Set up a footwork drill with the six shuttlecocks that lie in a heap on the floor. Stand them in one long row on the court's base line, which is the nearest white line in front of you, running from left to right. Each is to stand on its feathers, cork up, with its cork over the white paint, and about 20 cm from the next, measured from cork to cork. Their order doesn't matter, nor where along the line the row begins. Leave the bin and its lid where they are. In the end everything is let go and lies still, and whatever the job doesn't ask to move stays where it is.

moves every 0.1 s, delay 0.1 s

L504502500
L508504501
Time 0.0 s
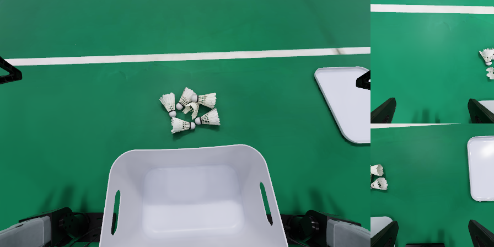C566 R588557295502590544600499498092 L412556299500588547600499502092

L525512502
L539517503501500501500
L553523500498509504500
L557525500495517508500
L558527501493526512495
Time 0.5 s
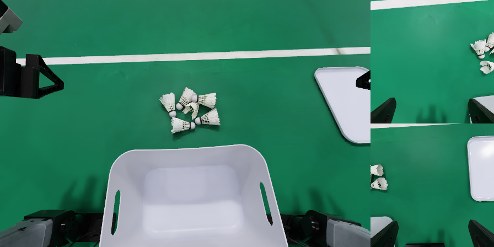C566 R588557295502590544600499498092 L431565300505591542599501485092

L557529505492531515495
L557532507491536517491
L557532507492539518491
L557528508494542518491
L559523510496544517491
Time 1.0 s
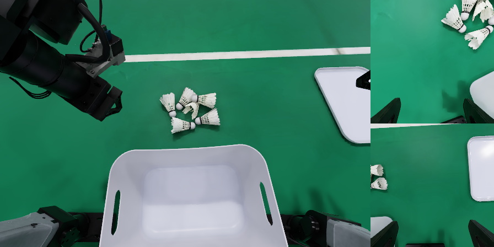C566 R588557295502590544600499498092 L457581300502598522577512438078

L560520511498545517491
L560521510498546517491
L557524509498546517491
L556526510498547517491
L552531509499544517491
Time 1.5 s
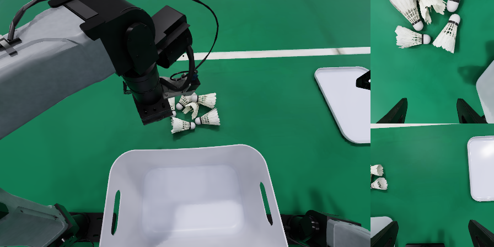C566 R588557295502590544600499498092 L483595303492598515525517405060

L549535509500542515493
L535535508501530511500
L524532509502519506500
L513519509503510502500
L505511506502505501500
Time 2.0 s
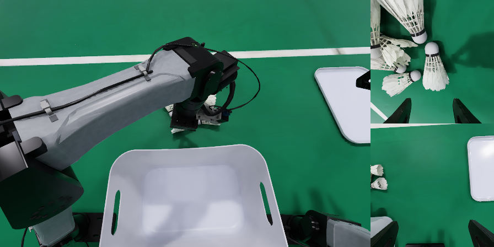C566 R588557295502590544600499498092 L497610304485597518487516402054

L501507501501503502500
L500506501
L501504501
L501504501
L501503501
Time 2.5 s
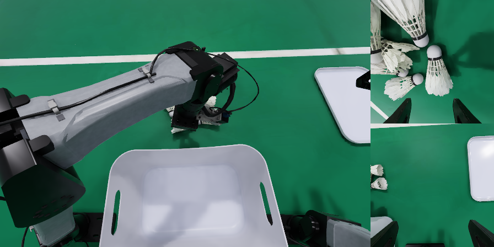C566 R588557295502590544600499498092 L497611305485597518485516402054

L501503501
L502503500
L502503500
L502503501
L502503501
L502503501
L502503501
L502503500
L502503500
L501503500
L501502501
L500502501
L500502500
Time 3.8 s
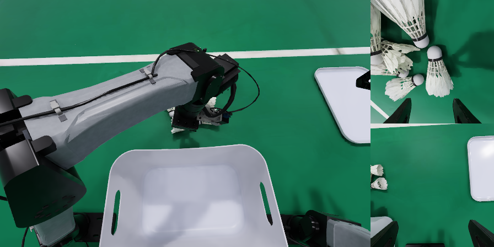C566 R588557295502590544600499498092 L497611305484597519484516403054

L500502500
L500502500
L500502500
L500502500
L500502500
L500502500
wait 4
L501508500
L501514500499500499500
L500524499499501499500
L500530498499501498500
L499532497
L499530497
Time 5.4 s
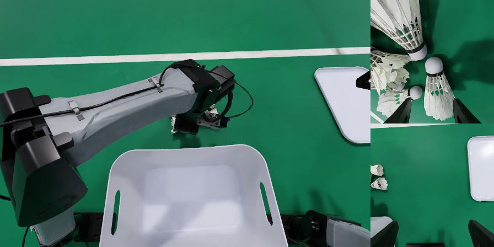C566 R588557295502590544600499498092 L498622305486597520483518403054

L500525498
L499522497
L500515498
L502510499
L502507500498500498495
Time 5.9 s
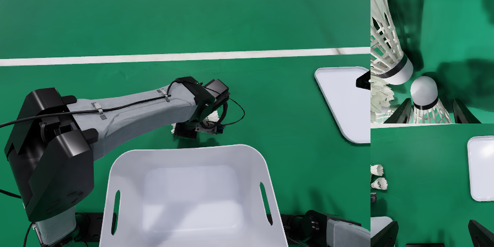C566 R588557295502590544600499498092 L498630305486597520483518403054

L502509500498500499495
L502511500498500499491
L502512500498499499491
L500513499498499499491
L499514499497499500491
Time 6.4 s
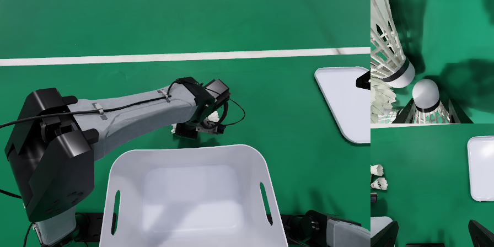C566 R588557295502590544600499498092 L499630305487597521481519404040

L499514498497499500491
L499515498497499500491
L498514497497499500491
L498514497497498500491
L498514497497499501495
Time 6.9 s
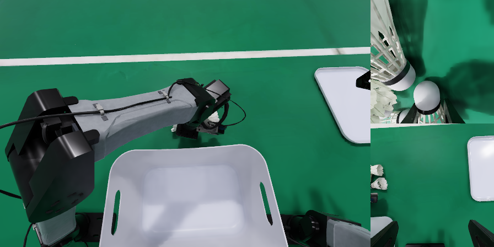C566 R588557295502590544600499498092 L499630305488597522481519404030

L497514497497498501495
L497514498497498500495
L497514498497498500506
R497501501 L499504499497498501500
R495503503 L501493499497499501500
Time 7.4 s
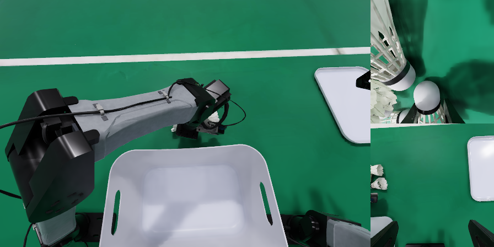C566 R588557295502590544600499498092 L499630305488597522481519404030

R483509509 L501474499497498500500
R472515514 L502455501498498499500
R461522518498495499500 L493439515503494492500
R458525520496490498500 L482433528507490486500
R457527521494481496495 L461439537511481481500
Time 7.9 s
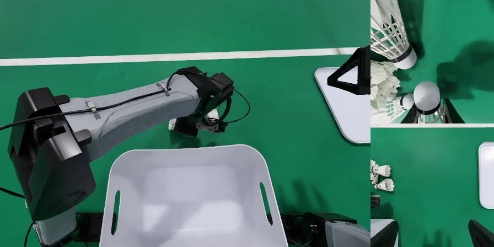C566 R575561301498590544600499508092 L496621306484597518483515403030

R459529522493475495495 L448444545515475476500
R459528521494469494491 L441460543517472474500
R457526521495465494491 L440474538515471474500
R454524521496462495491 L441484534514471474500
R451520523497460497491 L442486534515471473500
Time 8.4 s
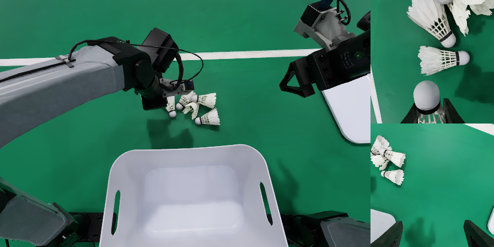C566 R559574309491595531590494544078 L471610327502592540526538411030

R450517524499459498491 L443484534516471473500
R449516524500459499491 L443483534517472473500
R448517523499459499491 L444483536519473473500
R448517522499458500491 L443484536519474473500
R449520520499458500491 L443484535520475473500
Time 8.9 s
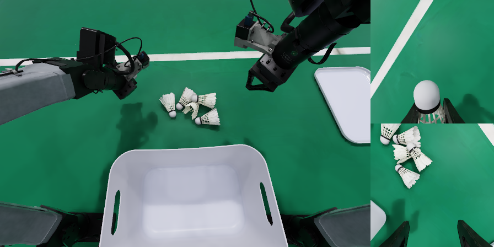C566 R540583319482596519557494582060 L445610345507575566568545442030

R450522519499458501493 L443484536521476473500
R451524518499458502500 L443488536521478474500
R452526518498458502500 L443497536520479475500
R455531516499462503500 L442505535519480476500
R457536516500466504500 L441505536520481477500
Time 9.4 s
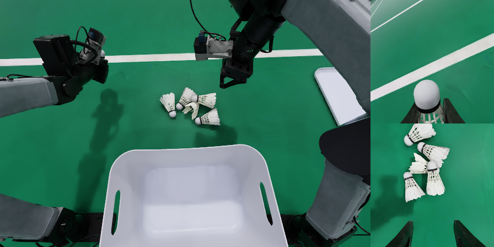C566 R524594327478597505511498599054 L419604363498543590592536485030

R469535508499476503500 L439502537521482478500
R478532504500484503500 L438497540524483479500
R486520501500491503500 L436489546527484482500
R492514496498495502500 L434486548529485484500
R493508495498497502500 L435495545524487487500
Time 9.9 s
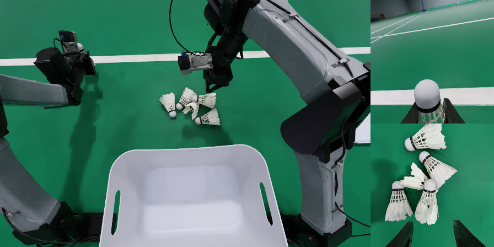C566 R517605331476597501492497600054 L395609380482513598597516516030

R493507495498497502500 L437505541519490490500
R493503495498498503500 L453512529513493493500
R493502495499498503500 L467514519510496495500
R493502495499498503500 L482505511507498497500
R494500495499498502500 L489496508506499498500
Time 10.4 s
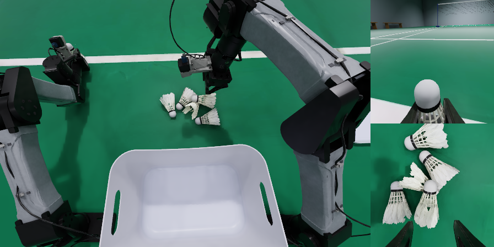C566 R517608330477597499491499600054 L379620390473501596596505527030

R493496496499498503500 L491491505504500499500
R493495496500498503500 L491490504504500499500
R493495497500498503500 L491490504503500499500
R493495496500498503500 L491490504503499499500
R493495497500498503500 L490490504503499499500
R493495496500498503500 L491490504503499499500
R493495496500498503500 L491490504503499499500
R493495496500498503500 L491490504503499499500
R493495496500498503500 L491490504503500499500
R493495496500498503500 L491490504503500499500
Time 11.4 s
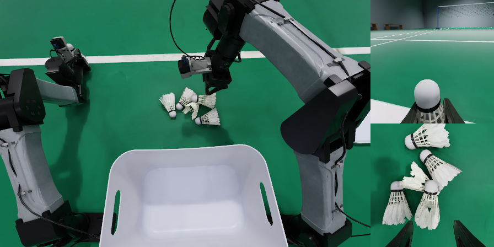C566 R517608330476597499491499600054 L379620390473500596596505527030

R494496497 L491490504503499499500
R496496498 L491490504503499499500
R498496499 L491490504503499499500
R499496500 L491490504503500499500
R500497500 L491490504503500499500
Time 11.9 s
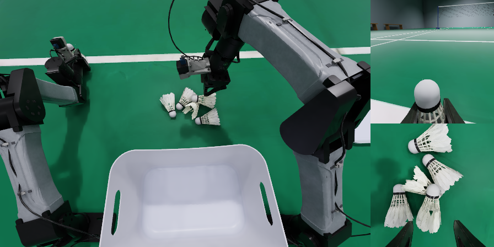C566 R516608329474597498489499599054 L379620390473500596596505527030

R500497500 L491490504503499499500
R500497500 L491490504503499499500
R500497500 L491490504503499499500
R500497500 L491490504503500499500
R500496500 L491490504503500499500
R500496500 L491490504503499499500
R500497500 L491490504503499499500
R500497500 L491490503503499499500
R500497500 L491490504503499499500
R500496500 L491490504503500499500
R500498499502501498500 L489493504
R499500499504501495500 L488496505502500498500
R499507497508502490500 L485499504501499498500
R500511498511504485500 L484502504499499498500
R504517496513506482500 L486502503
R507522497514507480500 L487502502
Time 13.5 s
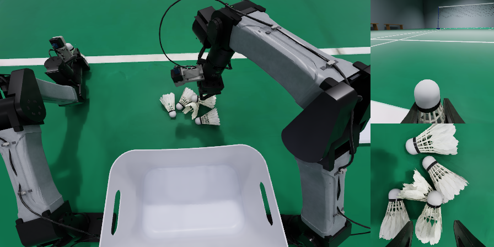C566 R512614328483598506487492599054 L378620391473500596596504527030

R511524499512507482500 L488502502500500498514
R512523502510507484500 L488502502500500498508
R513517504508507489500 L489499502500500498518
R512512506506506493500 L491491503502500499513
R510509506504504495500 L491489503502500499518
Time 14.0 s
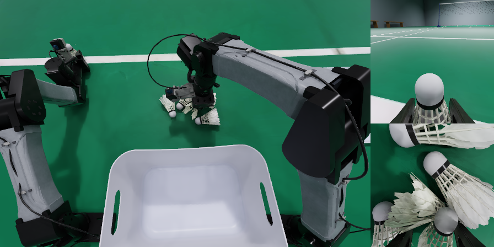C566 R512625326498599515489485598054 L377622391472503596596504528052

R507505506503503497500 L492489503502500499511
R506505506503503497495 L492487501502500499506
R506506504502503497495 L493484498
R507506503502503497491 L497475486
R507506503502503497491 L500465473
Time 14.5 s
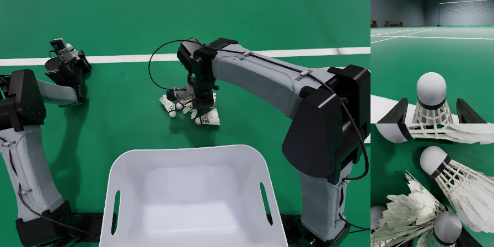C566 R512626327498599517489483598046 L377623389472504596596503528063

R507506503501503497491 L509452463502501500500
R506505503501503497491 L517440459503502500500
R506505503501503497491 L531437464500507500500
R506505503501503497491 L543440469496511500500
R506505503501503497491 L556451476490518500500
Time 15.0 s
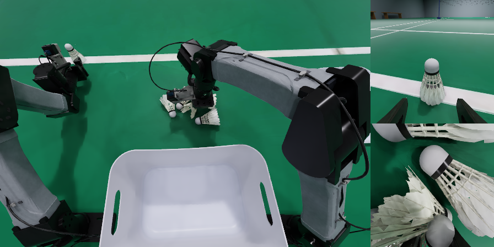C566 R512627327498598517490483598029 L385614372475515596597503525063

R506505503501503497491 L564460479487523500500
R506505502501503497491 L566463480486525499500
R505505502500502497491 L566464481486526499500
R505505501500501497495 L568465482487526499496
R504505501500501498495 L568465484488526499500
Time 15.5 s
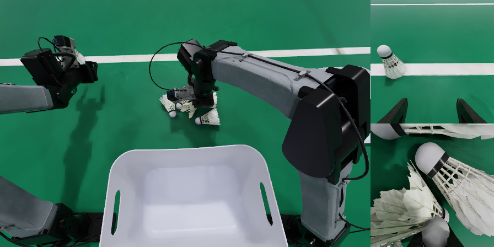C566 R513627327499598519491481598022 L410612360503548587600502496062

R503497502500501498495 L568461488489526498500
R501488503500501498506 L567453492491526498500
R502469503 L566448494493526497500
R499453506 L566449494493525496500
R513445516506506503500 L567452492492525496495
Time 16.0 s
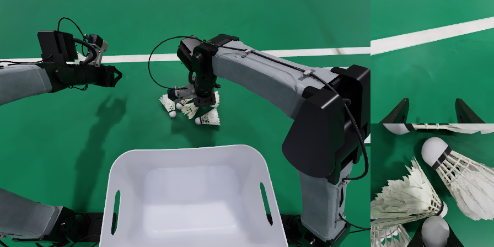C566 R514620326502599515491485598022 L437612351528574561594492466060

R528442525509510506500 L567457492490524495495
R546451533513519511500 L568465491488524495500
R560455542518527515500 L567476490486523495500
R567466541519531517500 L567479488485522495500
R566481533516532518500 L567478488485521495500
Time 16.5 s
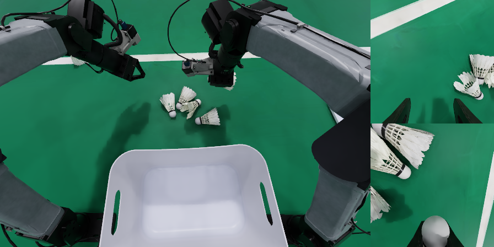C566 R531605340495593536518466592022 L463605343543587526580477444056

R562493530514531519500 L568479488485520494500
R561498529514531520500 L569482489486519494500
R561497530515530521500 L566492489490515493500
R562494530516530522500 L564500489494511491500
R562493530517529522500 L545507490496507493500
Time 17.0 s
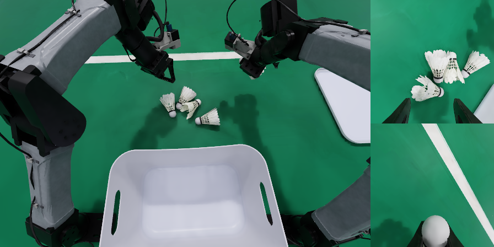C566 R557605357494579561561455565022 L490606337546589495565463433056

R561493531518528522500 L529510493496503495500
R561493531519527522500 L514505497497500496500
R561496531519526523500 L507500501498498496500
R562503531518525523500 L504495501498498496500
R563515532516524523500 L503495500498498496500
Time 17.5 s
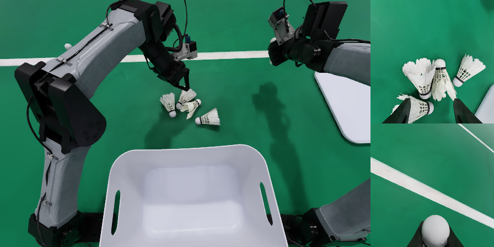C566 R583597374504551586589459520022 L497611334546588491561461431056

R564525532515522523500 L503495500498498496500
R565525533517522522500 L503495500498498496500
R566519535520520521500 L502495499498498496500
R567511539523520520500 L502495499498499496500
R566515537520517516500 L502494498497499496500
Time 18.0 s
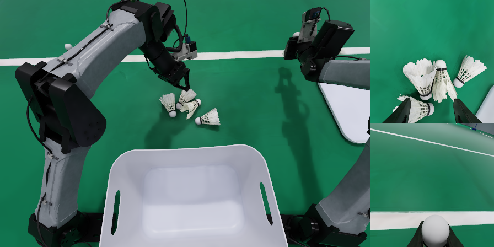C566 R608604388518527595597482486023 L497611334546588491562461432056

R564524534516514514500 L503492499498499496500
R549533524510510509500 L503492499498499496500
R535536515505507506500 L503492500498498496500
R520526508503504503500 L502492500498498496500
R512513506503502502500 L502492500498499496500
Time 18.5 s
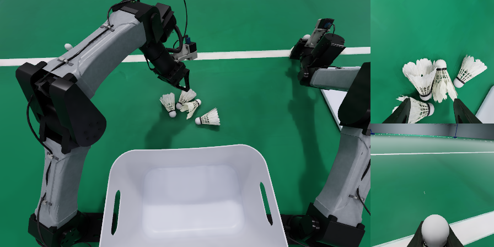C566 R623617397527518595596496474023 L497611334546588491561461432056

R510502504503502501500 L503492499498499496500
R510499503502502500500 L503491499498499496500
R510500503 L503491500499499496500
R510500503 L503490500499498496500
R510500503 L502490500498498496500
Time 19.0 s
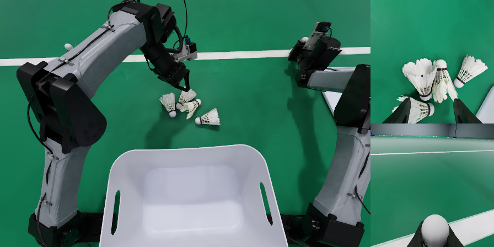C566 R624617398527517595596497474023 L497612334546588491562461432056

R510501502 L502491500498499496500
R509502502 L503490500499499496500
R509504501 L503490501499499495500
R508504501 L503489500499498496500
R508504501 L503489499499499496500
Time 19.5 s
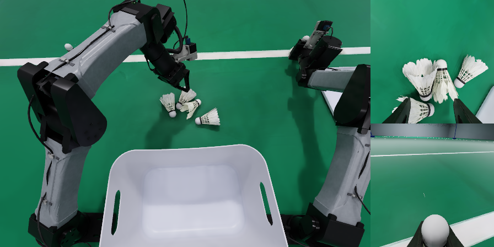C566 R624616398527516595596497473023 L497612334546588490562461432056

R508504501 L503489499499499496500
R508505500 L502489500499499496500
R507505500 L502489500499498496500
R507505500 L502489500499498496500
R507505500 L502489500499499496500
R508506500 L502489500499499496500
R508505500 L502489500499499496500
R507505500 L502489500499498496500
R505503500 L502489500499498496500
R504502501 L502489499499499496500
R504502501 L502489500499499496500
R505502501 L502489500499499496500
R504502501 L503489500499498496500
R504503501 L503489500499498496500
R504503500 L502489500499499496500
R505503500 L502489500499499496500
R506505502 L503495499499497496505
R508506504 L504501499499496496505
R508506503500501500514 L503509496498494496500
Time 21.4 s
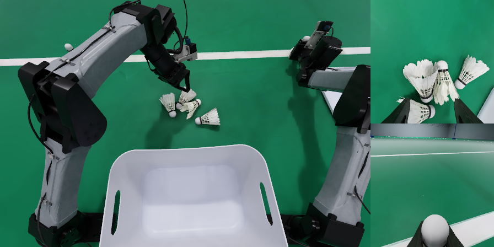C566 R625616399527515595596497473023 L497616335546588490562460433060

R507506501500501501508 L503507495499492496500
R505502500500501501518 L504501495500492496500
R504499501500501501513 L505495496501492496500
R504499501500501500525 L505489499502494495500
R504499501500501500518 L504489499502496496500
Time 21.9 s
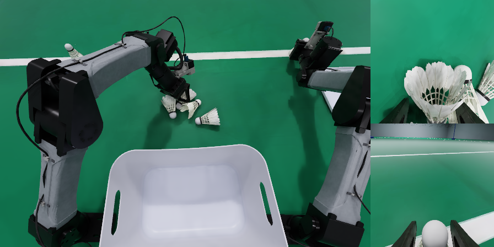C566 R626617399528515595596497472055 L497628333547588492567459438060

R503496498500501500509 L504492499501498497500
R502493494 L504494500500498497500
R498482480 L504496499500499497495
R493471466 L503499499499499498495
R491449456494501502500 L502500497499499498491
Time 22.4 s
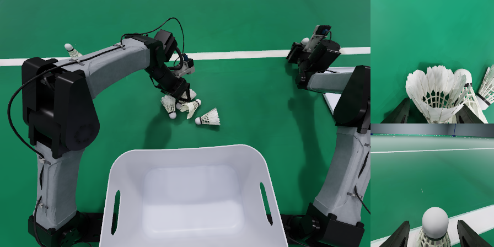C566 R624622393527521594596497473063 L498628334548587495567459438056

R490429453490501503500 L502502497498499498491
R491426458492501502500 L502503496498499499491
R493434465495501501500 L502503495497499499491
R496463476497501501500 L501503495497499499491
R499485483 L501503495497499499491
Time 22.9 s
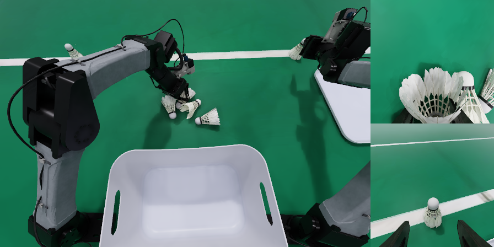C566 R620599379526534590596497473063 L498629335549587496567460438039

R500496489 L501503495497499499491
R501497490 L500503496497499500491
R502491493 L500503496497499500495
R502489493 L500503496497499500495
R502489494 L500497498497499500495
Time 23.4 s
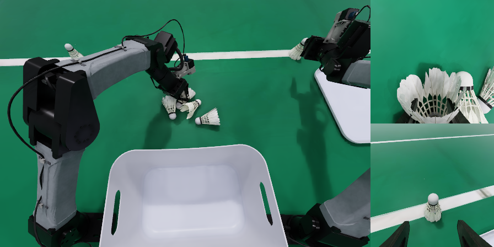C566 R620601377526537589596497473063 L498629334549587495567459438037

R502489494 L500492500497499500506
R502489494 L497473501
R502489494 L494455503500500499500
R502489494 L484449495511513500500
R502489494 L475448487521527500500
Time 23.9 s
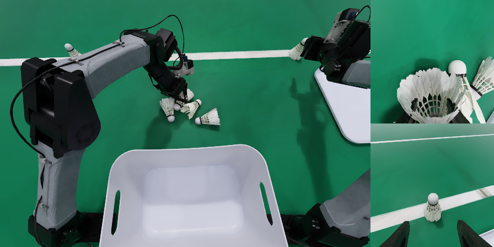C566 R620601377526537589596497473063 L496624331546588489567458439037

R501491496 L464455474526539503500
R501495498 L459459469528546503500
L457472467528551504500
L456484465526553505500
L460498470524553505500
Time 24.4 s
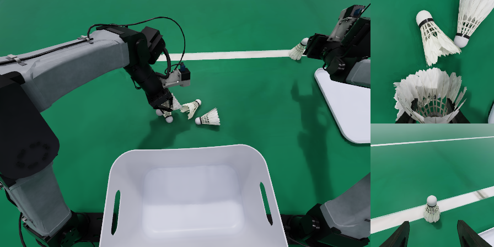C566 R620598376527535590596498472063 L482618314534593488525479405037

L465505475523553504500
L475512485518541503500
L482516493513530501500
L490509501510517499500
L495500503507509498500
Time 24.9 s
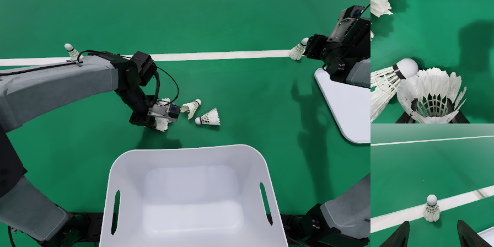C566 R620599376527536589596498472063 L473628306523597489477495403037

L497492505505504498500
L498490506504502498500
L498490506504501498500
L498490506504500498500
L498490506504500498500
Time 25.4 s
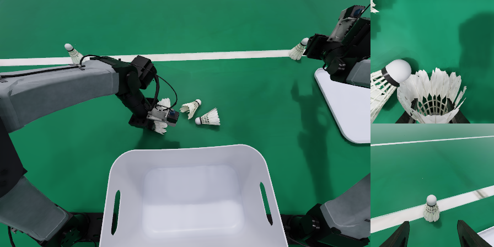C566 R620598376527536589596498472063 L473629305523597489474496404037

L498490506504500498500
L498490506504500498500
L498490506504500498500
L498490506504500498500
L498490506504500498500
L498490506504499498500
L498491504
L501492502
L501494500
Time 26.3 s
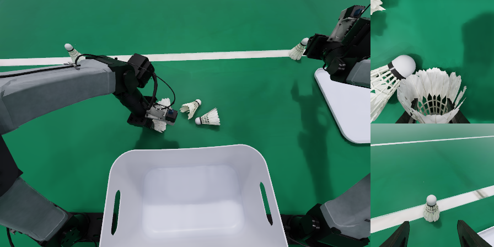C566 R620598376527536589596498472063 L472628307524597492473499404037

L501495500
L501494500
L502494501
L502494501
L502494501
L502494501
L502494501
L502494501
L502495501
L501496501
L501497500
L501498500
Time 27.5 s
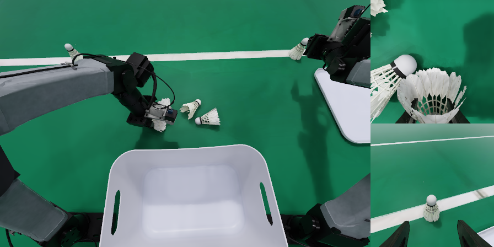C566 R620598376527536589596498472063 L472627307524597493473500404037

L501498500
L502503500
L502507500
L502507499499500500514
L501506497498500500508
L501505497
L501505497
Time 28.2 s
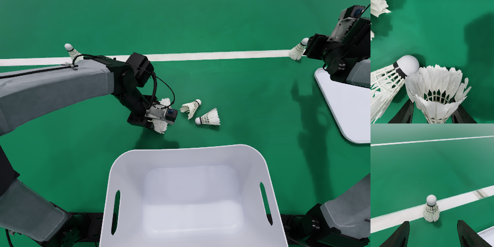C566 R620598376527536589596498472063 L472627308525597494473501404045

L501505497
L501505497
L501505497
L501504497498500500515
L501502498498500500515
L501498498498500500508
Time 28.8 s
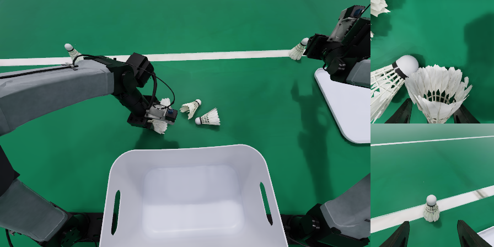C566 R620598376527536589596498472063 L472627307525597494473501404059

L500494498
L498475501
L497456503
L500448511500486499500
L502449515500472499500
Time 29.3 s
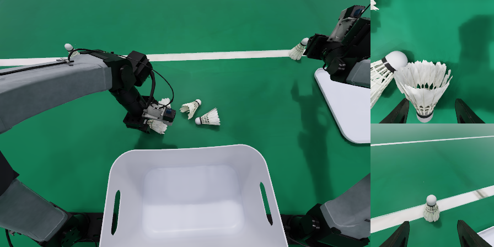C566 R620598376527536589596498472063 L470620305522597488476494403060

L501462512495457500500
L501473509491448502500
L500478507488442502500
L501479507487439502500
L501478507487438502500
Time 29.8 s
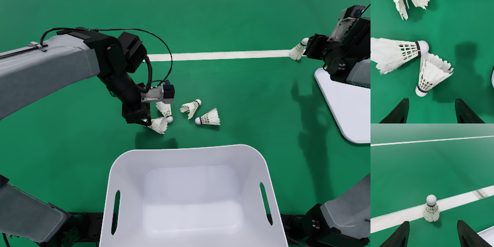C566 R620598376527536589596498472063 L469612306523597490532483407060

L502477507488437502500
L502477507488437502500
L502477507487437503500
L501476507487437503500
L501476508488436502500
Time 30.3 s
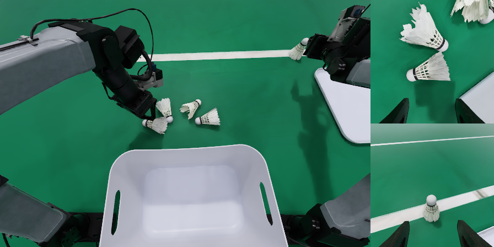C566 R620598376527536589596498472063 L468608306523597490587475458060

L500482507488436503500
L499484506487436503500
L499488506487436503500
L500492506488436503500
L500495505487437503500
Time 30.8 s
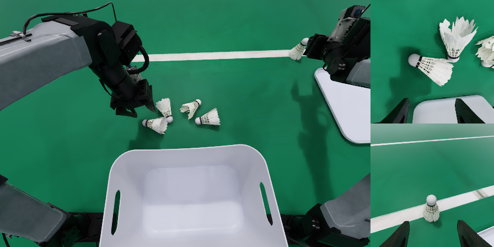C566 R620598376527536589596498472063 L468607306523597489592482533060

L500498503487437503500
L499502502486438503495
L498505500485440504495
L498508500488450503492
L498512501490459503494
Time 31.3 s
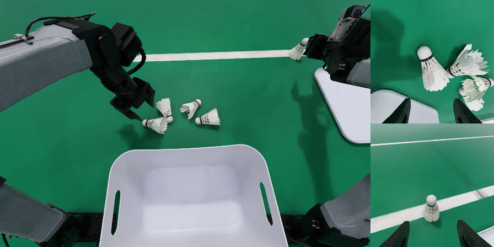C566 R620598376527536589596498472063 L468609307524597491548496587053

L498511500493473502500
L498508500496484501500
L498505500498491501500
L498502499498495501500
L498500500499496500500
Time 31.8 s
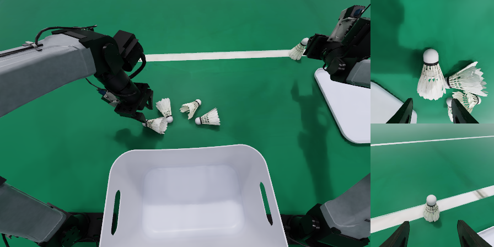C566 R620598376527536589596498472063 L468613307524597491529501596050

L498500500499497500500
hold
hold
hold
hold
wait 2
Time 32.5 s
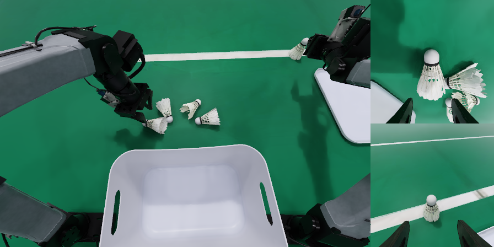C566 R620598376527536589596498472063 L468613307525597491527502596050

hold
hold
R496500498 L500506499
R492500496 L500513498500501500500
R476500486499499500500 L500523497500503500500
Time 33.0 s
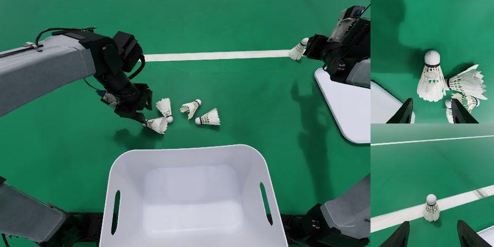C566 R620600375527537589596497472063 L468614307525597491527502596050

R461497479 L499530495500504500500
R443494472494493496500 L499534494500504500500
R431494469488487493500 L500535494499504501500
R431495467481480488500 L500530496499504501500
R435495468478474484500 L501528497498504501500
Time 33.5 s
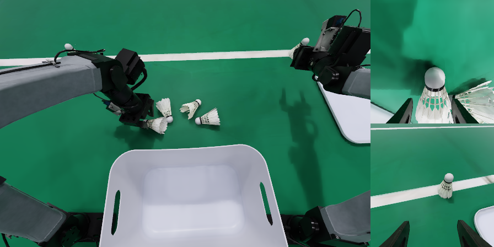C566 R600601361519551584598491483063 L468625306526596494527499596050

R436496469476470481495 L501525497497504501500
R435495472477466481495 L501522498497503501500
R433487478481462481493 L502518499498503501495
R433481481484460482495 L502515498498503501495
R433481480484458482495 L501514498498503501491
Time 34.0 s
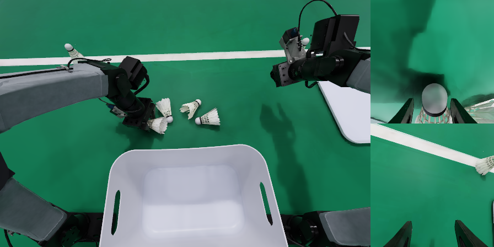C566 R576605342504581559591473531055 L468630306525596493528500596046

R432483479484458482500 L501514498498503501491
R433486480485457483500 L501514498498503501491
R435494480484457483500 L501514497498503501491
R437504479481457482500 L501513497498503501491
R438509478480457481500 L501513497498503501491
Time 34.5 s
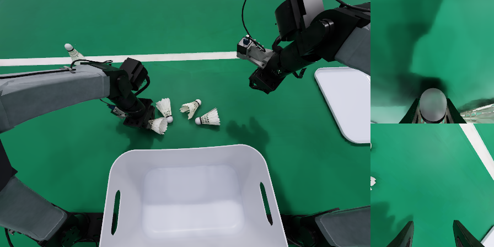C566 R550598327497595532554475580052 L468631306526596493528500596029

R437510479481457482500 L500513497498503501491
R438511479482457483500 L500513497498503502491
R439519478485461485500 L500513497498503502491
R440526478486464487500 L500513498498503502495
R454535483491475491500 L500503499499503502495
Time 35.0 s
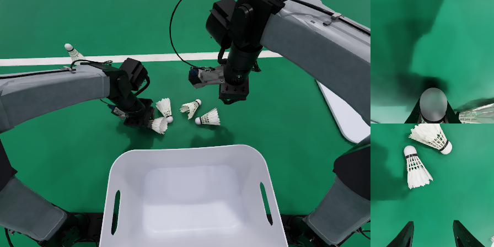C566 R527601314509599507502493600052 L468631306526596493528500596024

R468540491495484494500 L501493501499503502495
R484534496497492496500 L500475503499503502506
R494529497496496496500 L500456508501503501500
R497524498496497497500 L495444530514508498500
R498521499496498497500 L487439545524513495500
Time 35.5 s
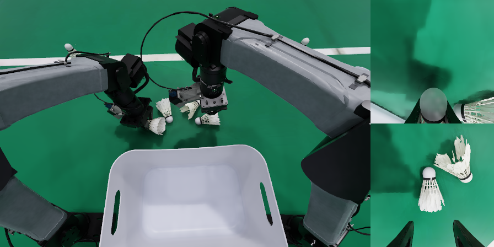C566 R519607311511599506490495599052 L467623305524596488529505596024

R497519499496498497500 L479448556535520497500
R497518499496497497500 L475461559540526499500
R497518499496497497500 L475474559543529505500
R497517499497498498500 L471485553542529511500
R497517499497498498500 L470494549541527517500
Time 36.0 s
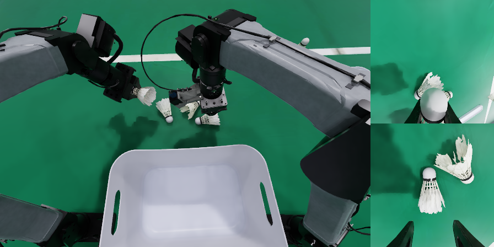C566 R519608311512599505490496599052 L459608331533589532548455575024

R497517499497498497500 L469496549540525520500
R497516499497498498500 L469497549540522524500
R497516499497498498500 L469497550540519527500
R497516499497498498500 L469500550538515531500
R496515499497498498500 L469508550535512534500
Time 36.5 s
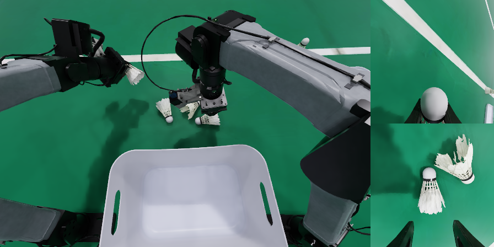C566 R519608311512599505490496599052 L447601355529559575573435523024

R496515499497498498500 L468519549531507537500
R497514499497498498500 L468524549529503539500
R498512499497498498500 L468525549529499540500
R498512499497498498500 L468524550529495541500
R498512500497498498500 L469528552525492539500
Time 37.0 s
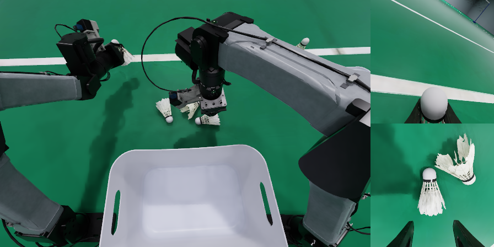C566 R519609311512599505490496599052 L436604376515523596594466493024

R497511499497498498500 L469526555523490536500
R497510499498498499500 L476528543516492527500
R497509500 L482531529509493519500
R498509499498498499500 L489523516504495512500
R498509499498498499500 L495512511503497507500
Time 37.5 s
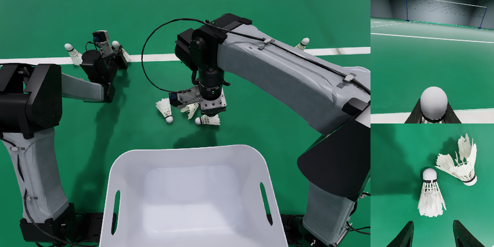C566 R519610311513599504489497599052 L428617390505507600600496495024

R498509499498498499500 L496502509503497505500
R497509499 L497499508503498504500
R497509499 L497500507503498503500
R498509499 L497502506502498503500
R498509499 L497502506502498503500
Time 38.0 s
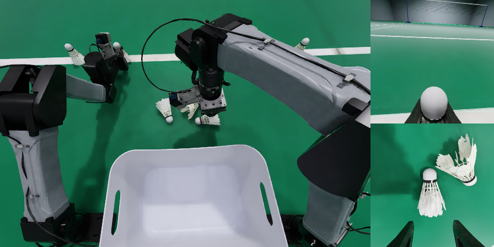C566 R519610311513599504489497599052 L428617391505506600600498495024

R498509499 L497503506502498503500
R498509499 L497503506502498503500
R498509499 L497503506502498503500
R498507499 L497503506502498503500
R498506499 L497503506502498503500
R498505499 L497504504501498502500
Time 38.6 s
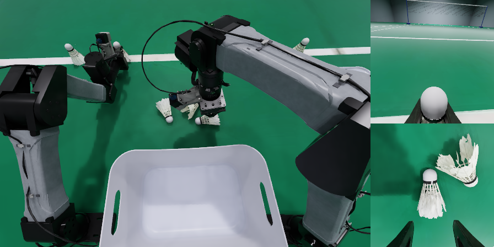C566 R519611311513599504488498599052 L428617392504504600600499496024

R498505499 L497502503
R498505499 L498499502
R498505499 L499498502
R498505499 L499498501
R498504499 L499498501
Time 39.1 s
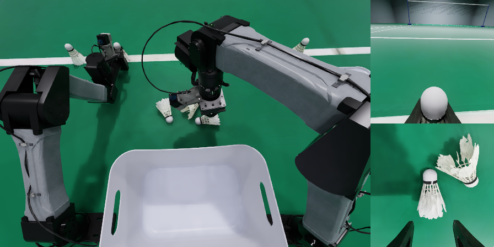C566 R519611311513599504488498599052 L428618392503504600600500497024

R498503499
R498503499
R498503499
R498502499
R498501499
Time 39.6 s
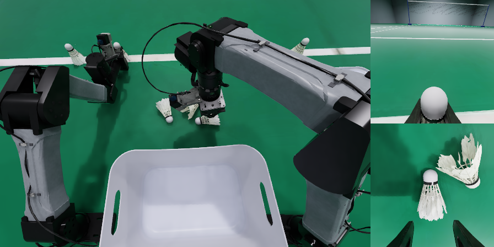C566 R519612311514599503488499599052 L428618392503504600600500497024

R498501499
R498501499
R498501499
R498501499
R498501499
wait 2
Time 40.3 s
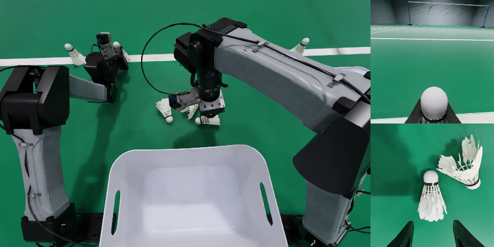C566 R519612311514599503488499599052 L427618392503504600600500497024

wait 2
R499506500 L501505500
R499513499 L501508500
R499524494 L501508499499500500514
R499531491499500498500 L501506499499500500508
R500532491 L501502499499500500518
R500530492 L501500499499500500513
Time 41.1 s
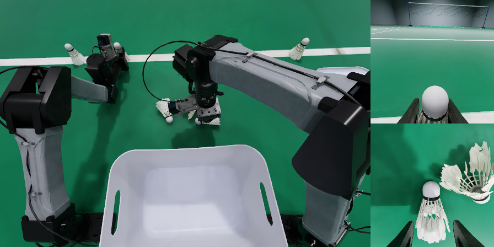C566 R517622310513599504486498599052 L427619393503503600600500497039

R502526495 L501500499499500500524
R503522496 L501500499499500500517
R502516498 L501498497499500500508
R501512500 L501497495
R501508500500501499495 L501490486
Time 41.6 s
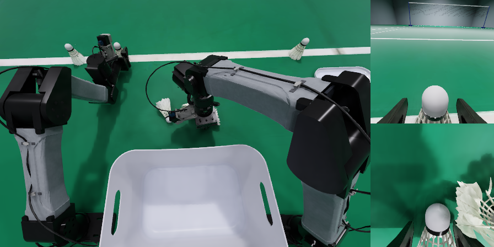C566 R517631309514599504486498599052 L427619393503503600600500497063

R501506500500501499495 L501483476
R502507500500501499491 L501469465499500501500
R502508500500502499491 L502451461
R502509500500502499491 L509446460500502507500
R503510501500502499491 L515455459496504512500
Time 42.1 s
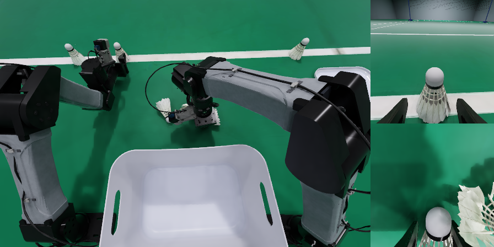C566 R517631309514599504485499599038 L427614380502508600600502498063

R503511501500502499491 L521470461490507520500
R503511501499502499491 L526479463487509525500
R504511501499502499491 L529482466486512528500
R504511502499502499491 L528481467487514530500
R504511502500502498491 L527481468489516530500
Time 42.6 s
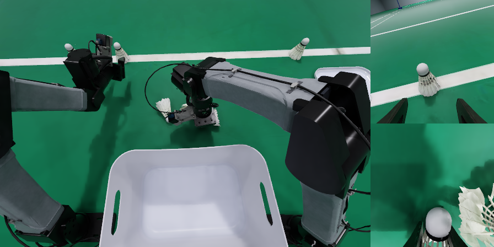C566 R516631309513599504485499599028 L434608368507533594595528484063

R504511502500502499495 L527483468490517530500
R503501503500502499495 L528487469490518530500
R501491504499502498495 L528487470490519530500
R500471506500502499506 L527483473491521529496
R499452508502503500500 L526474478494522528500
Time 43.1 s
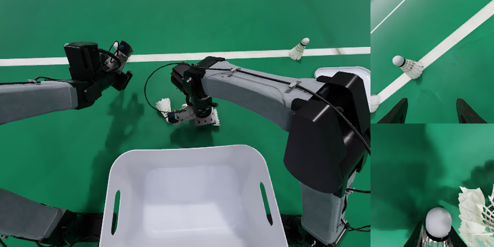C566 R517630308516599501485502599028 L443611354511559580571551452062

R506439526510510507500 L526469482496523527500
R516436542517517513500 L527470482497524526500
R530443552523526519500 L527474481496525526500
R538445561529533525500 L526476479495525525500
R544456556529536527500 L526476480495526524495
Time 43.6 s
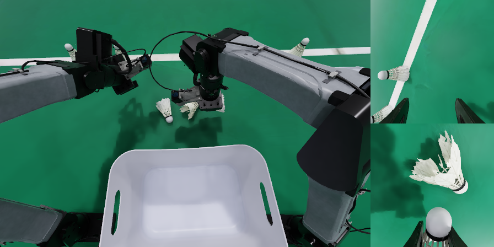C566 R522614325502598520506480598028 L452609345510576564533558426060

R545470548524535527500 L526475481496526523495
R543481545522534528500 L525478481496527523500
R543484545522533530500 L525483480494527523500
R543483544523532531500 L524488480492528522500
R544480545524531533500 L524493481491528522500
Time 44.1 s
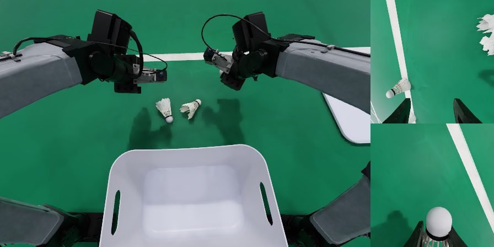C566 R539611350487579560557456570028 L461603337506586551488551415055

R544479546525528534500 L523498480491529522500
R544480546525527534500 L524500479490529521500
R544487547524524534500 L524500479490530521500
R544501547522522534500 L523500480490530520500
R546515547522519534500 L523502479489530519500
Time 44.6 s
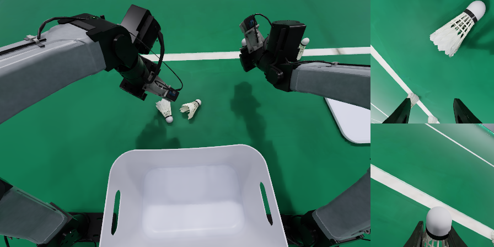C566 R555600374488535593591466525028 L470603328496594534445527421055

R548517548523517533500 L523504479489530519500
R547520550522513529500 L525511478490527516500
R546514553522511526500 L525517476491525514500
R536514540516507519500 L518521480493517510500
R527516527510505513500 L511522485495510506500
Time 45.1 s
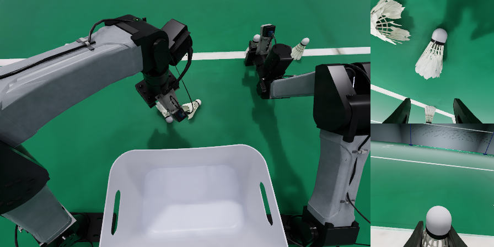C566 R571614394498503600600493502028 L480608320487596525419504442055

R516508515506503508500 L504517490497505504500
R511498509505502505500 L500514491498502503500
R510490506504502504500 L499513490497502503500
R510490505503502503500 L499512489497502503500
R510489505503502503500 L499510489496502502500
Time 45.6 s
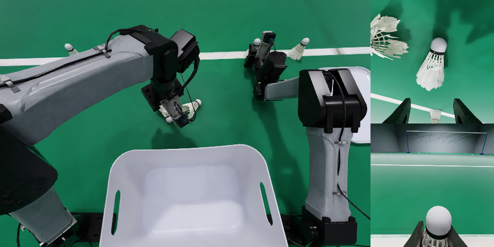C566 R573619396499500600600498501028 L481610321486596525417503444055

R510489505503502502500 L499510489496501502500
R510490505503502502500 L499510489496501502500
R510490505503502502500 L499510489497501502500
R510489505503502502500 L499509489497501502500
R510490505503502502500 L499509489496501502500
R510490505503502502500 L499508489497501502500
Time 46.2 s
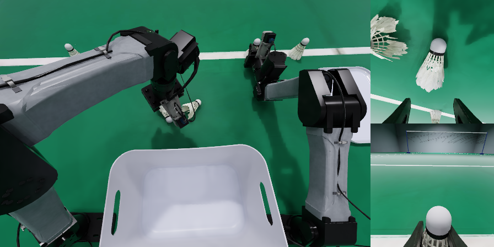C566 R573619397499500600600498501028 L481611320486596525417503445055

R510489505503502502500 L499508489497501502500
R510490504503502502500 L499508489497501502500
R510490504503502502500 L499508489497501502500
R510490504503502502500 L499508489497501502500
R510490504503502502500 L500505492497501501500
R510490504503502502500 L500502495
R509491504502501502500 L500501497
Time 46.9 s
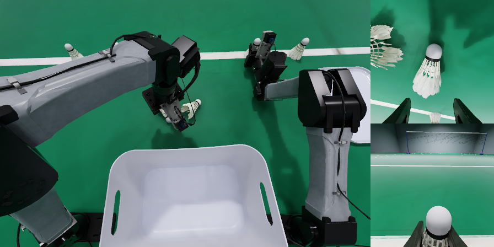C566 R574618397499499600600499501028 L481613319485596523416500445055

R507493503 L499501497
R503496502 L499501497
R500497501 L499501497
R499497501 L499501497
R499498501 L499500497
R499498501 L500500498
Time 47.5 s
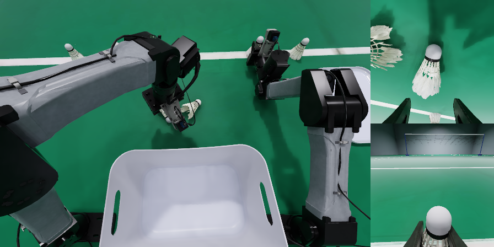C566 R576617398500498600600500500028 L481613318485596523416500445055

R499498501
R499498501
R499498501
R499498501
hold
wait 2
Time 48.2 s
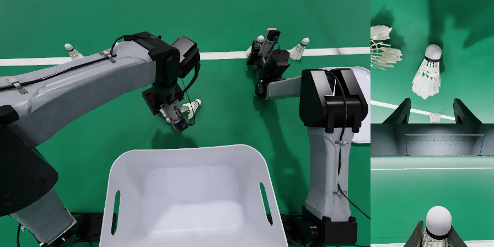C566 R576616398500497600600500500028 L481613318485596523416500445055

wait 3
R500504500 L500506499
R500509500 L501513498500502500500
R500510500499500500514 L500524494498503500500
R501509499499500500508 L500531493498505499500
R500504499500500500518 L500533493498505499500
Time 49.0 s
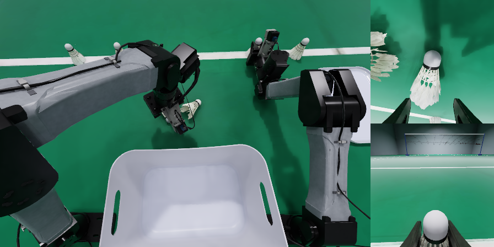C566 R576618398500498600600500500038 L481619317485596523415500447055

R500501499500500500513 L500533493497505499500
R501501499500501500520 L501527495498504499500
R501501499500501500513 L501525496498502500500
R500500497500500500506 L500521497
R500498496 L501518498
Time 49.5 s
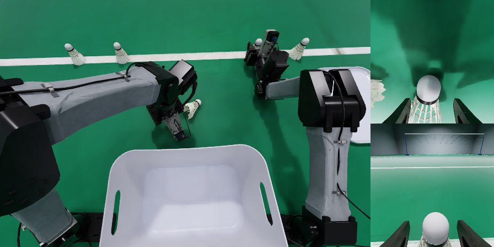C566 R576618398500498600600500500063 L481629316487596523414500450055

R500493487 L501514499498501500495
R500486479 L501512499499501500495
R500476470 L500511499499501500491
R500455467503500500500 L500511498498501500491
R496446466503499502500 L500511498498501500491
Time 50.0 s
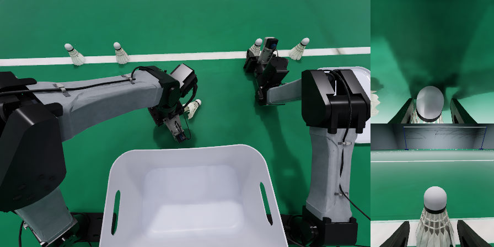C566 R576620390500504600600500500063 L481631317487596523413500450044

R490449465501498503500 L500512498498501500491
R483461465495496508500 L500512497498501500491
R478472466490494511500 L500513497498500500491
R471477468487492515500 L500513496497500500491
R466477470486490517500 L500513496497500500491
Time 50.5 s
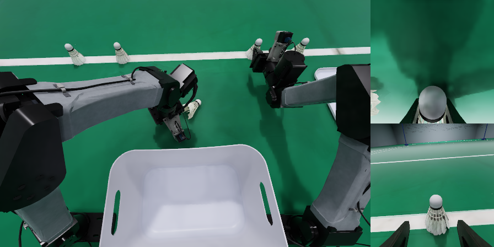C566 R573610378497516599600509501063 L481631317486596524413500450029

R464477470485491518500 L500513496497500499491
R465477470484492518500 L500513496497500499495
R464479471484493518500 L500513495496500499495
R464480471484494518500 L500513495496500499495
R463481473483495517495 L502503497497500499506
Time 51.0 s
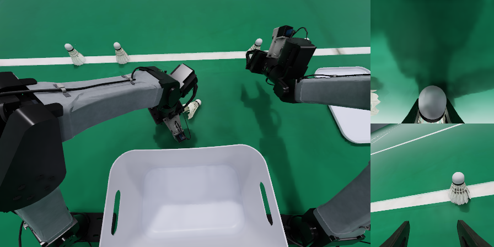C566 R562608367484544588595531501063 L481631317486596525413500450028

R463477476483496517495 L503493498497500499500
R462470480485498516495 L504473499497500499500
R463466482486499516500 L507454501499499497500
R463467482486500515500 L511443521509488487500
R463470481485501515500 L511439535517477478500
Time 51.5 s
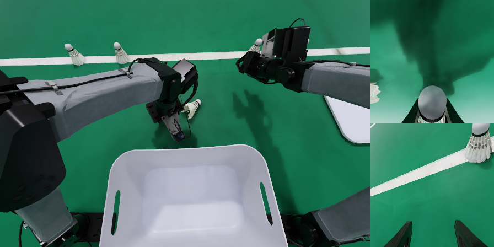C566 R550608356474569568588545488056 L481624316484597520414497449028

R463472481484502514500 L507445545521466470500
R463472481483503513495 L502451553523458464500
R463474482483504511495 L498462553521456461500
R463481482481505510500 L494474546516456460500
R463490482479505508500 L493483542512458459500
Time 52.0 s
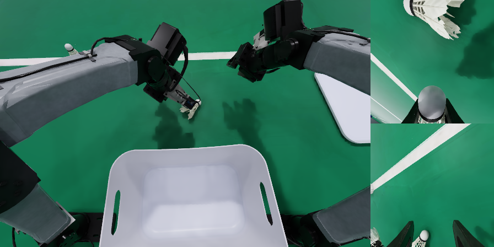C566 R538600347467582547581550469052 L483610337509587548453546425028

R464499481477506507500 L492486542511459456500
R464501480476507505500 L492485543511461453500
R464500480477508505500 L491486543510463451500
R463499481478509503500 L492488544508466449500
R464501480477509502500 L492494545507469448500
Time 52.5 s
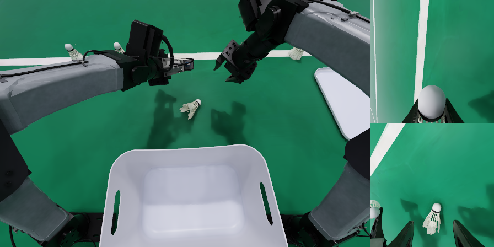C566 R526600338468593518576537446052 L482603358526561575525570434028

R463505480478510500500 L492507545504474447500
R463509480479510500500 L490518545502477446500
R465516480483508499500 L489522545502481445500
R467521481487507499500 L489519547504484444500
R477524485492505500500 L491519549505488446500
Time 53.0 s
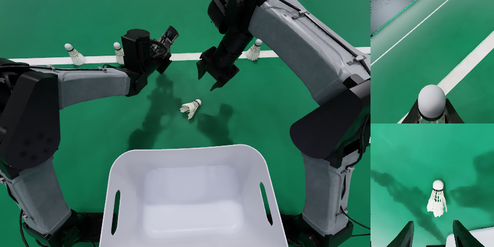C566 R513604330471596496570518431052 L480606378532526591582541460028

R485523489495503500500 L492516553507491447500
R493519492496501500500 L493518542505495460500
R497512492497500499500 L492523530502498473500
R497507493 L493514518501499484500
R497507493 L495501512502500490500
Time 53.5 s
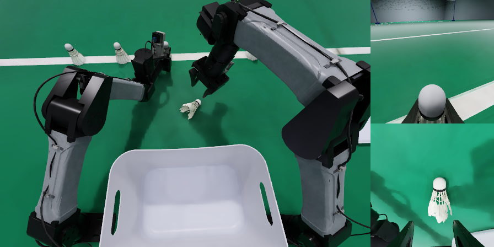C566 R510609329470595494567516428052 L479619392531507595595502469028

R497506493 L495494508502500494500
R497505493 L495493507503500496500
R497505493 L494493507503499497500
R497504493 L494493507503499497500
R497504493 L494493507503499498500
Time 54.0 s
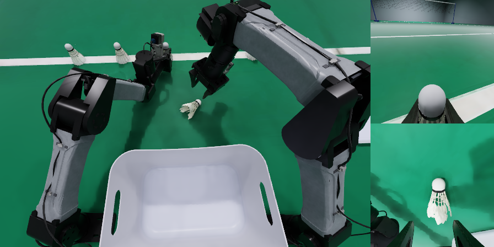C566 R510610329471595493567515427052 L479619392532507595595499468028

R497504493 L494493507503499498500
R497504493 L494493507503499498500
R497503493 L494493506503499498500
R497503494 L494493506503499498500
R497501495 L494493506503499498500
R497500496 L494493506503499498500
R497500495 L494493506503499498500
R497500496 L494494506
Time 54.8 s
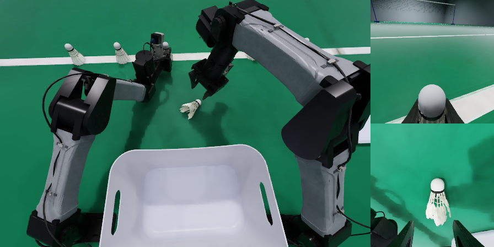C566 R510611329471595493567515427052 L479619393531505595595499469028

R497500495 L495496504
R497500496 L498498502
R497500496
R497500496
R497500496
R497500496 L501498501
R497500496
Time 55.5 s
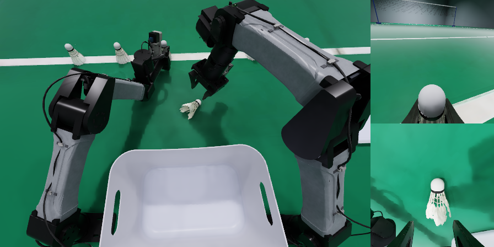C566 R510611329471595493567515427052 L478618394531504595595499469028

R497500496
R498500496
R499500497
R500498499
R500497500
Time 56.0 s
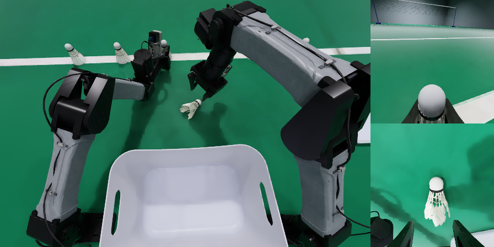C566 R510612327472596492568514428052 L478618394531504595595498469028

R500497500
R498503498 L500506499
R497510497 L500511499
R496518493500498500500 L500512499499500500514
R495521490 L500508499499500500508
R495521491501497501500 L500501499499500500518
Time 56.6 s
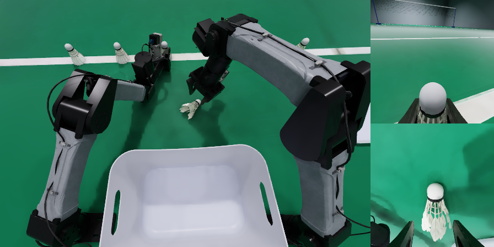C566 R508621326472596491569513429052 L478620394531503595595498469039

R496519492 L500497500500500500513
R498511497502499501500 L500497500500500500520
R499507499 L500497500500500500512
R499502501 L499495497500500500506
R499502502 L498493494
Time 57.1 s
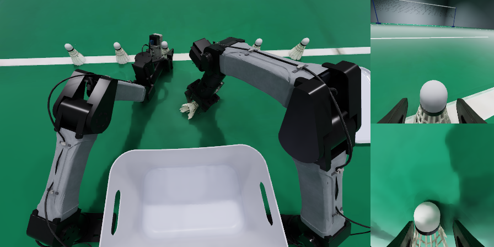C566 R507630324472596490570513430052 L478620394531503595595498469063

R499502501502499501495 L493482480
R500504501502499501495 L489473467
R501506500501500500491 L479456456498499501500
R501507499500500499491 L472437452498497501500
R502508499500500499491 L459435453494494503500
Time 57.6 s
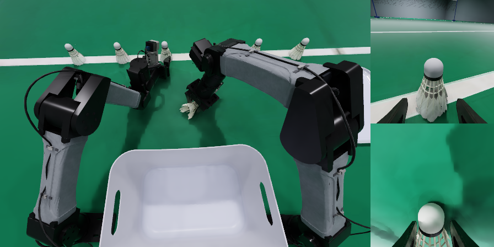C566 R506630325470595492570516430040 L473617381530511595595498470063

R502509499499499499491 L448445455488491506500
R502510498499499499491 L439460457484488507495
R502510498499500499491 L435467457484487507495
R503510498499500498491 L433470458484487507491
R503510498499500498495 L432472459483488506492
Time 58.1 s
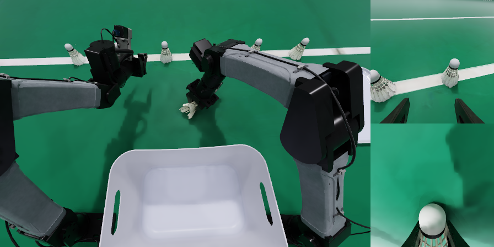C566 R506630325470595492570516430030 L451602364518538591598499481056

R503510498499500498495 L432472460483488505494
R502509498499500498495 L434473460484489504500
R502500499499500498506 L439471463487491503500
R501491501 L443464468490494502500
R503472503 L455462475497497501500
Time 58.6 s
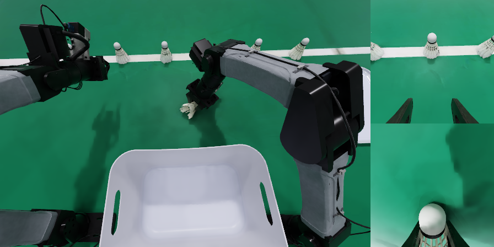C566 R507629324471595491570515430030 L422599347500566575600499500050

R503454508502499500500 L465464481502500502500
R506446527517493504500 L481474486503503502500
R511445542529487507500 L491481490502504502500
R517450553541480506500 L499484494503504502500
R526455558548478503500 L501484495503503502500
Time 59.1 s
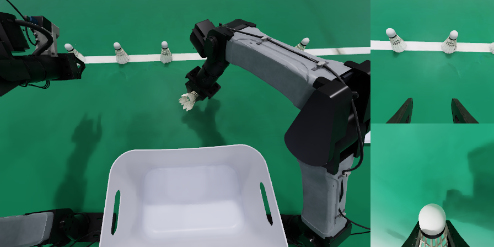C566 R505614334463593507574534442030 L412593343499567574600499502050

R531468558550479497500 L501484496503503502500
R532481555549480491500 L500484496503502502500
R532490554548483486500 L500484496504502502500
R532492554549486483500 L499484496503501502500
R532492555549490479500 L499485495503501502500
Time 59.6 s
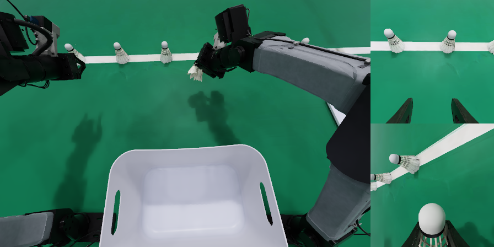C566 R511606359454567558581558497030 L412593343501567574600498501050

R532492556549494477500 L499484495503501502500
R532503557547499474500 L499484495503501502500
R533524556543504471500 L499484496503501502500
R533546553537509470500 L500484496503501502500
R532550553534512471500 L500484496503501502500
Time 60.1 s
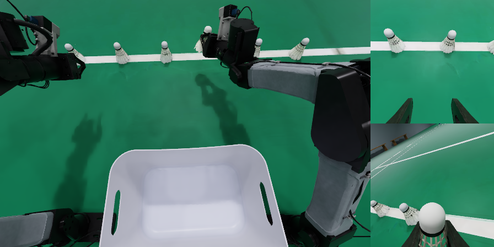C566 R518601382461518590590527534030 L412593343501567574600498501050

R527544543524511477500 L499485495503501502500
R523533533515509484500 L499485495503501502500
R518516521509507490500 L499485495503501502500
R514503515507505495500 L500485495503501502500
R512498510505504497500 L500485495503501502500
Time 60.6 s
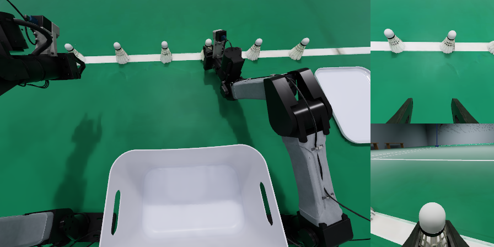C566 R522617392468506595595503532030 L412592343500567574600499501050

R512498509503504498500 L500487496503501502500
R512500508502504498500 L500491497
R512500508502504499500 L500493497
R512500508502504499500 L500493497
R512500508502504499500 L500493497
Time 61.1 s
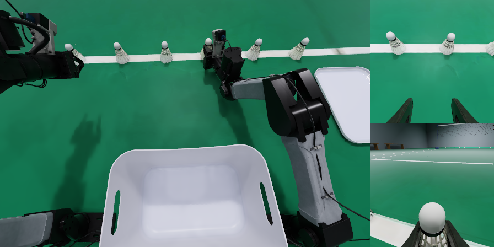C566 R522617392468505595595501532030 L412591343500566575600499500050

R512500508502504499500 L500493497
R512500508502504499500 L500493497
R512500508502504499500 L500494497
R512500508502504499500 L499497497
R511501507501504499500 L499500498
R508502504 L499503498
R504501502 L500503499
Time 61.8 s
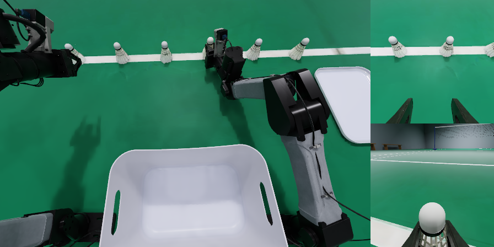C566 R525617394471504596596500529030 L412588342500564577600500500050

L500503499
L500503499
L500503499
L500503499
L499503499
L500503499
L500503499
L499503499
L499503499
L500503499
L499503499
L499503499
R499506500 L500503499
R499513500 L500503499
R499513500500500500514 L499503499
R499509499499500500508 L500503499
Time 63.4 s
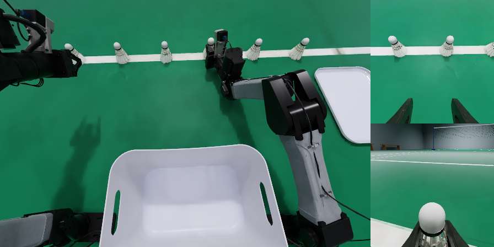C566 R525620395472504596596500528035 L412589342500565576600500500050

L500503499
R499495500 L500503499
R499495500 L499503499
R499495500 L499503499
R499495500 L500503499
R499494500501499501516 L500503499
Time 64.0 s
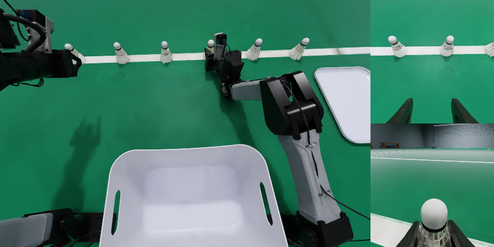C566 R525621395472505596596500528039 L412589342500565576600500500050

R499493500501500501516 L500503499
R499493500501500500517 L499503499
R499493500501500500510 L499503499
R499493500501499500505 L500503499
R499493500 L500503499
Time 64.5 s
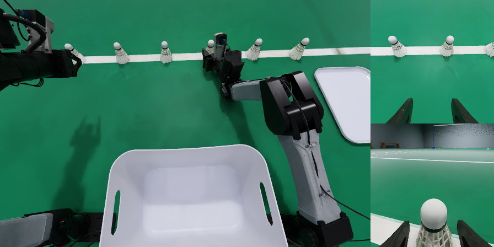C566 R525621395472505596596500528063 L412589342500565576600500500050

R499493500 L499503499
R499493500 L499503499
R500490497 L500503499
R500488494 L499503499
R505478479 L499503499
R509467465 L500503499
R512451456494499498500 L500503499
R513441452487500497500 L499503499
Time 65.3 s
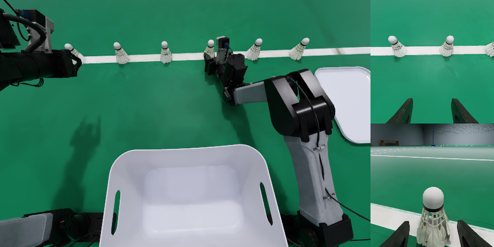C566 R528619386472511595596500528063 L412589342500565576600500500050

R512442456488500497500 L499502499
R510448463492500498500 L500503499
R507473474495500499500 L500503499
R505494481496500499500 L499503499
R503506487496499499500 L500503499
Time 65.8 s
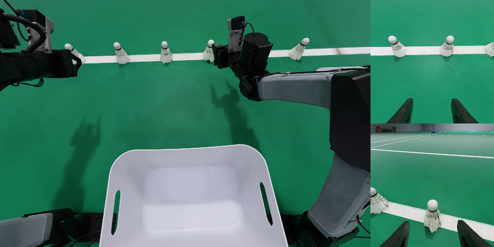C566 R532600374473522594596500528063 L412589342500565576600500500050

R502506490496499499500 L500503499
R501500492 L500503499
R501498493 L500503499
R501497493 L500503499
R501497493 L499503499
R501497493 L499502499
R501497493 L500502499
R501497493 L500503499
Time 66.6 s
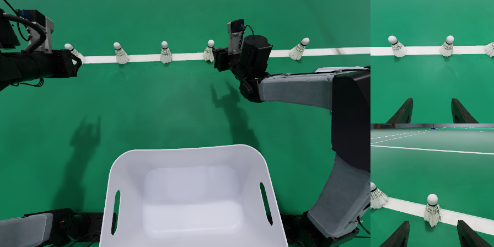C566 R532602373473525593596499528063 L412589342500565576600500500050

R501496494 L499502499
R500497497 L499502499
L500502499
R500501499 L499503499
R500502499 L499502499
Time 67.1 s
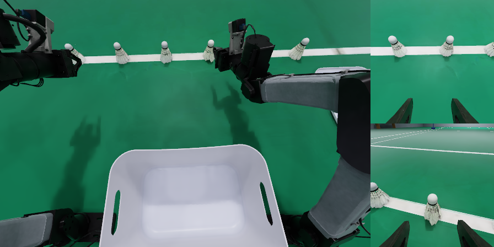C566 R532601372473525593596499528063 L412589342500565576600500500050

R500501499 L500503499
L500503499
L499503499
L499503499
L500503499
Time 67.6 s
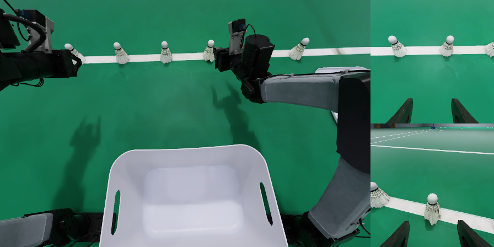C566 R532601372473525593596499528063 L412589342500565576600500500050

L500503499
L499503499
L500502499
L500502499
L499502499
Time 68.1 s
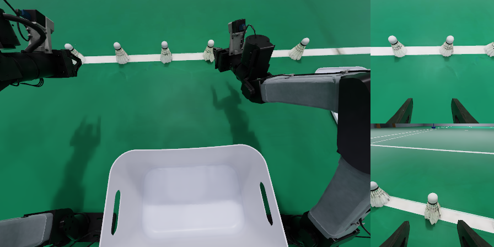C566 R532601372473526593596500528063 L412589342500565576600500500050

L499503499
L500502499
L500503499
L499502499
L500502499
L500502499
L500502499
L499502499
L499502499
L500502499
L500502499
L499502499
done
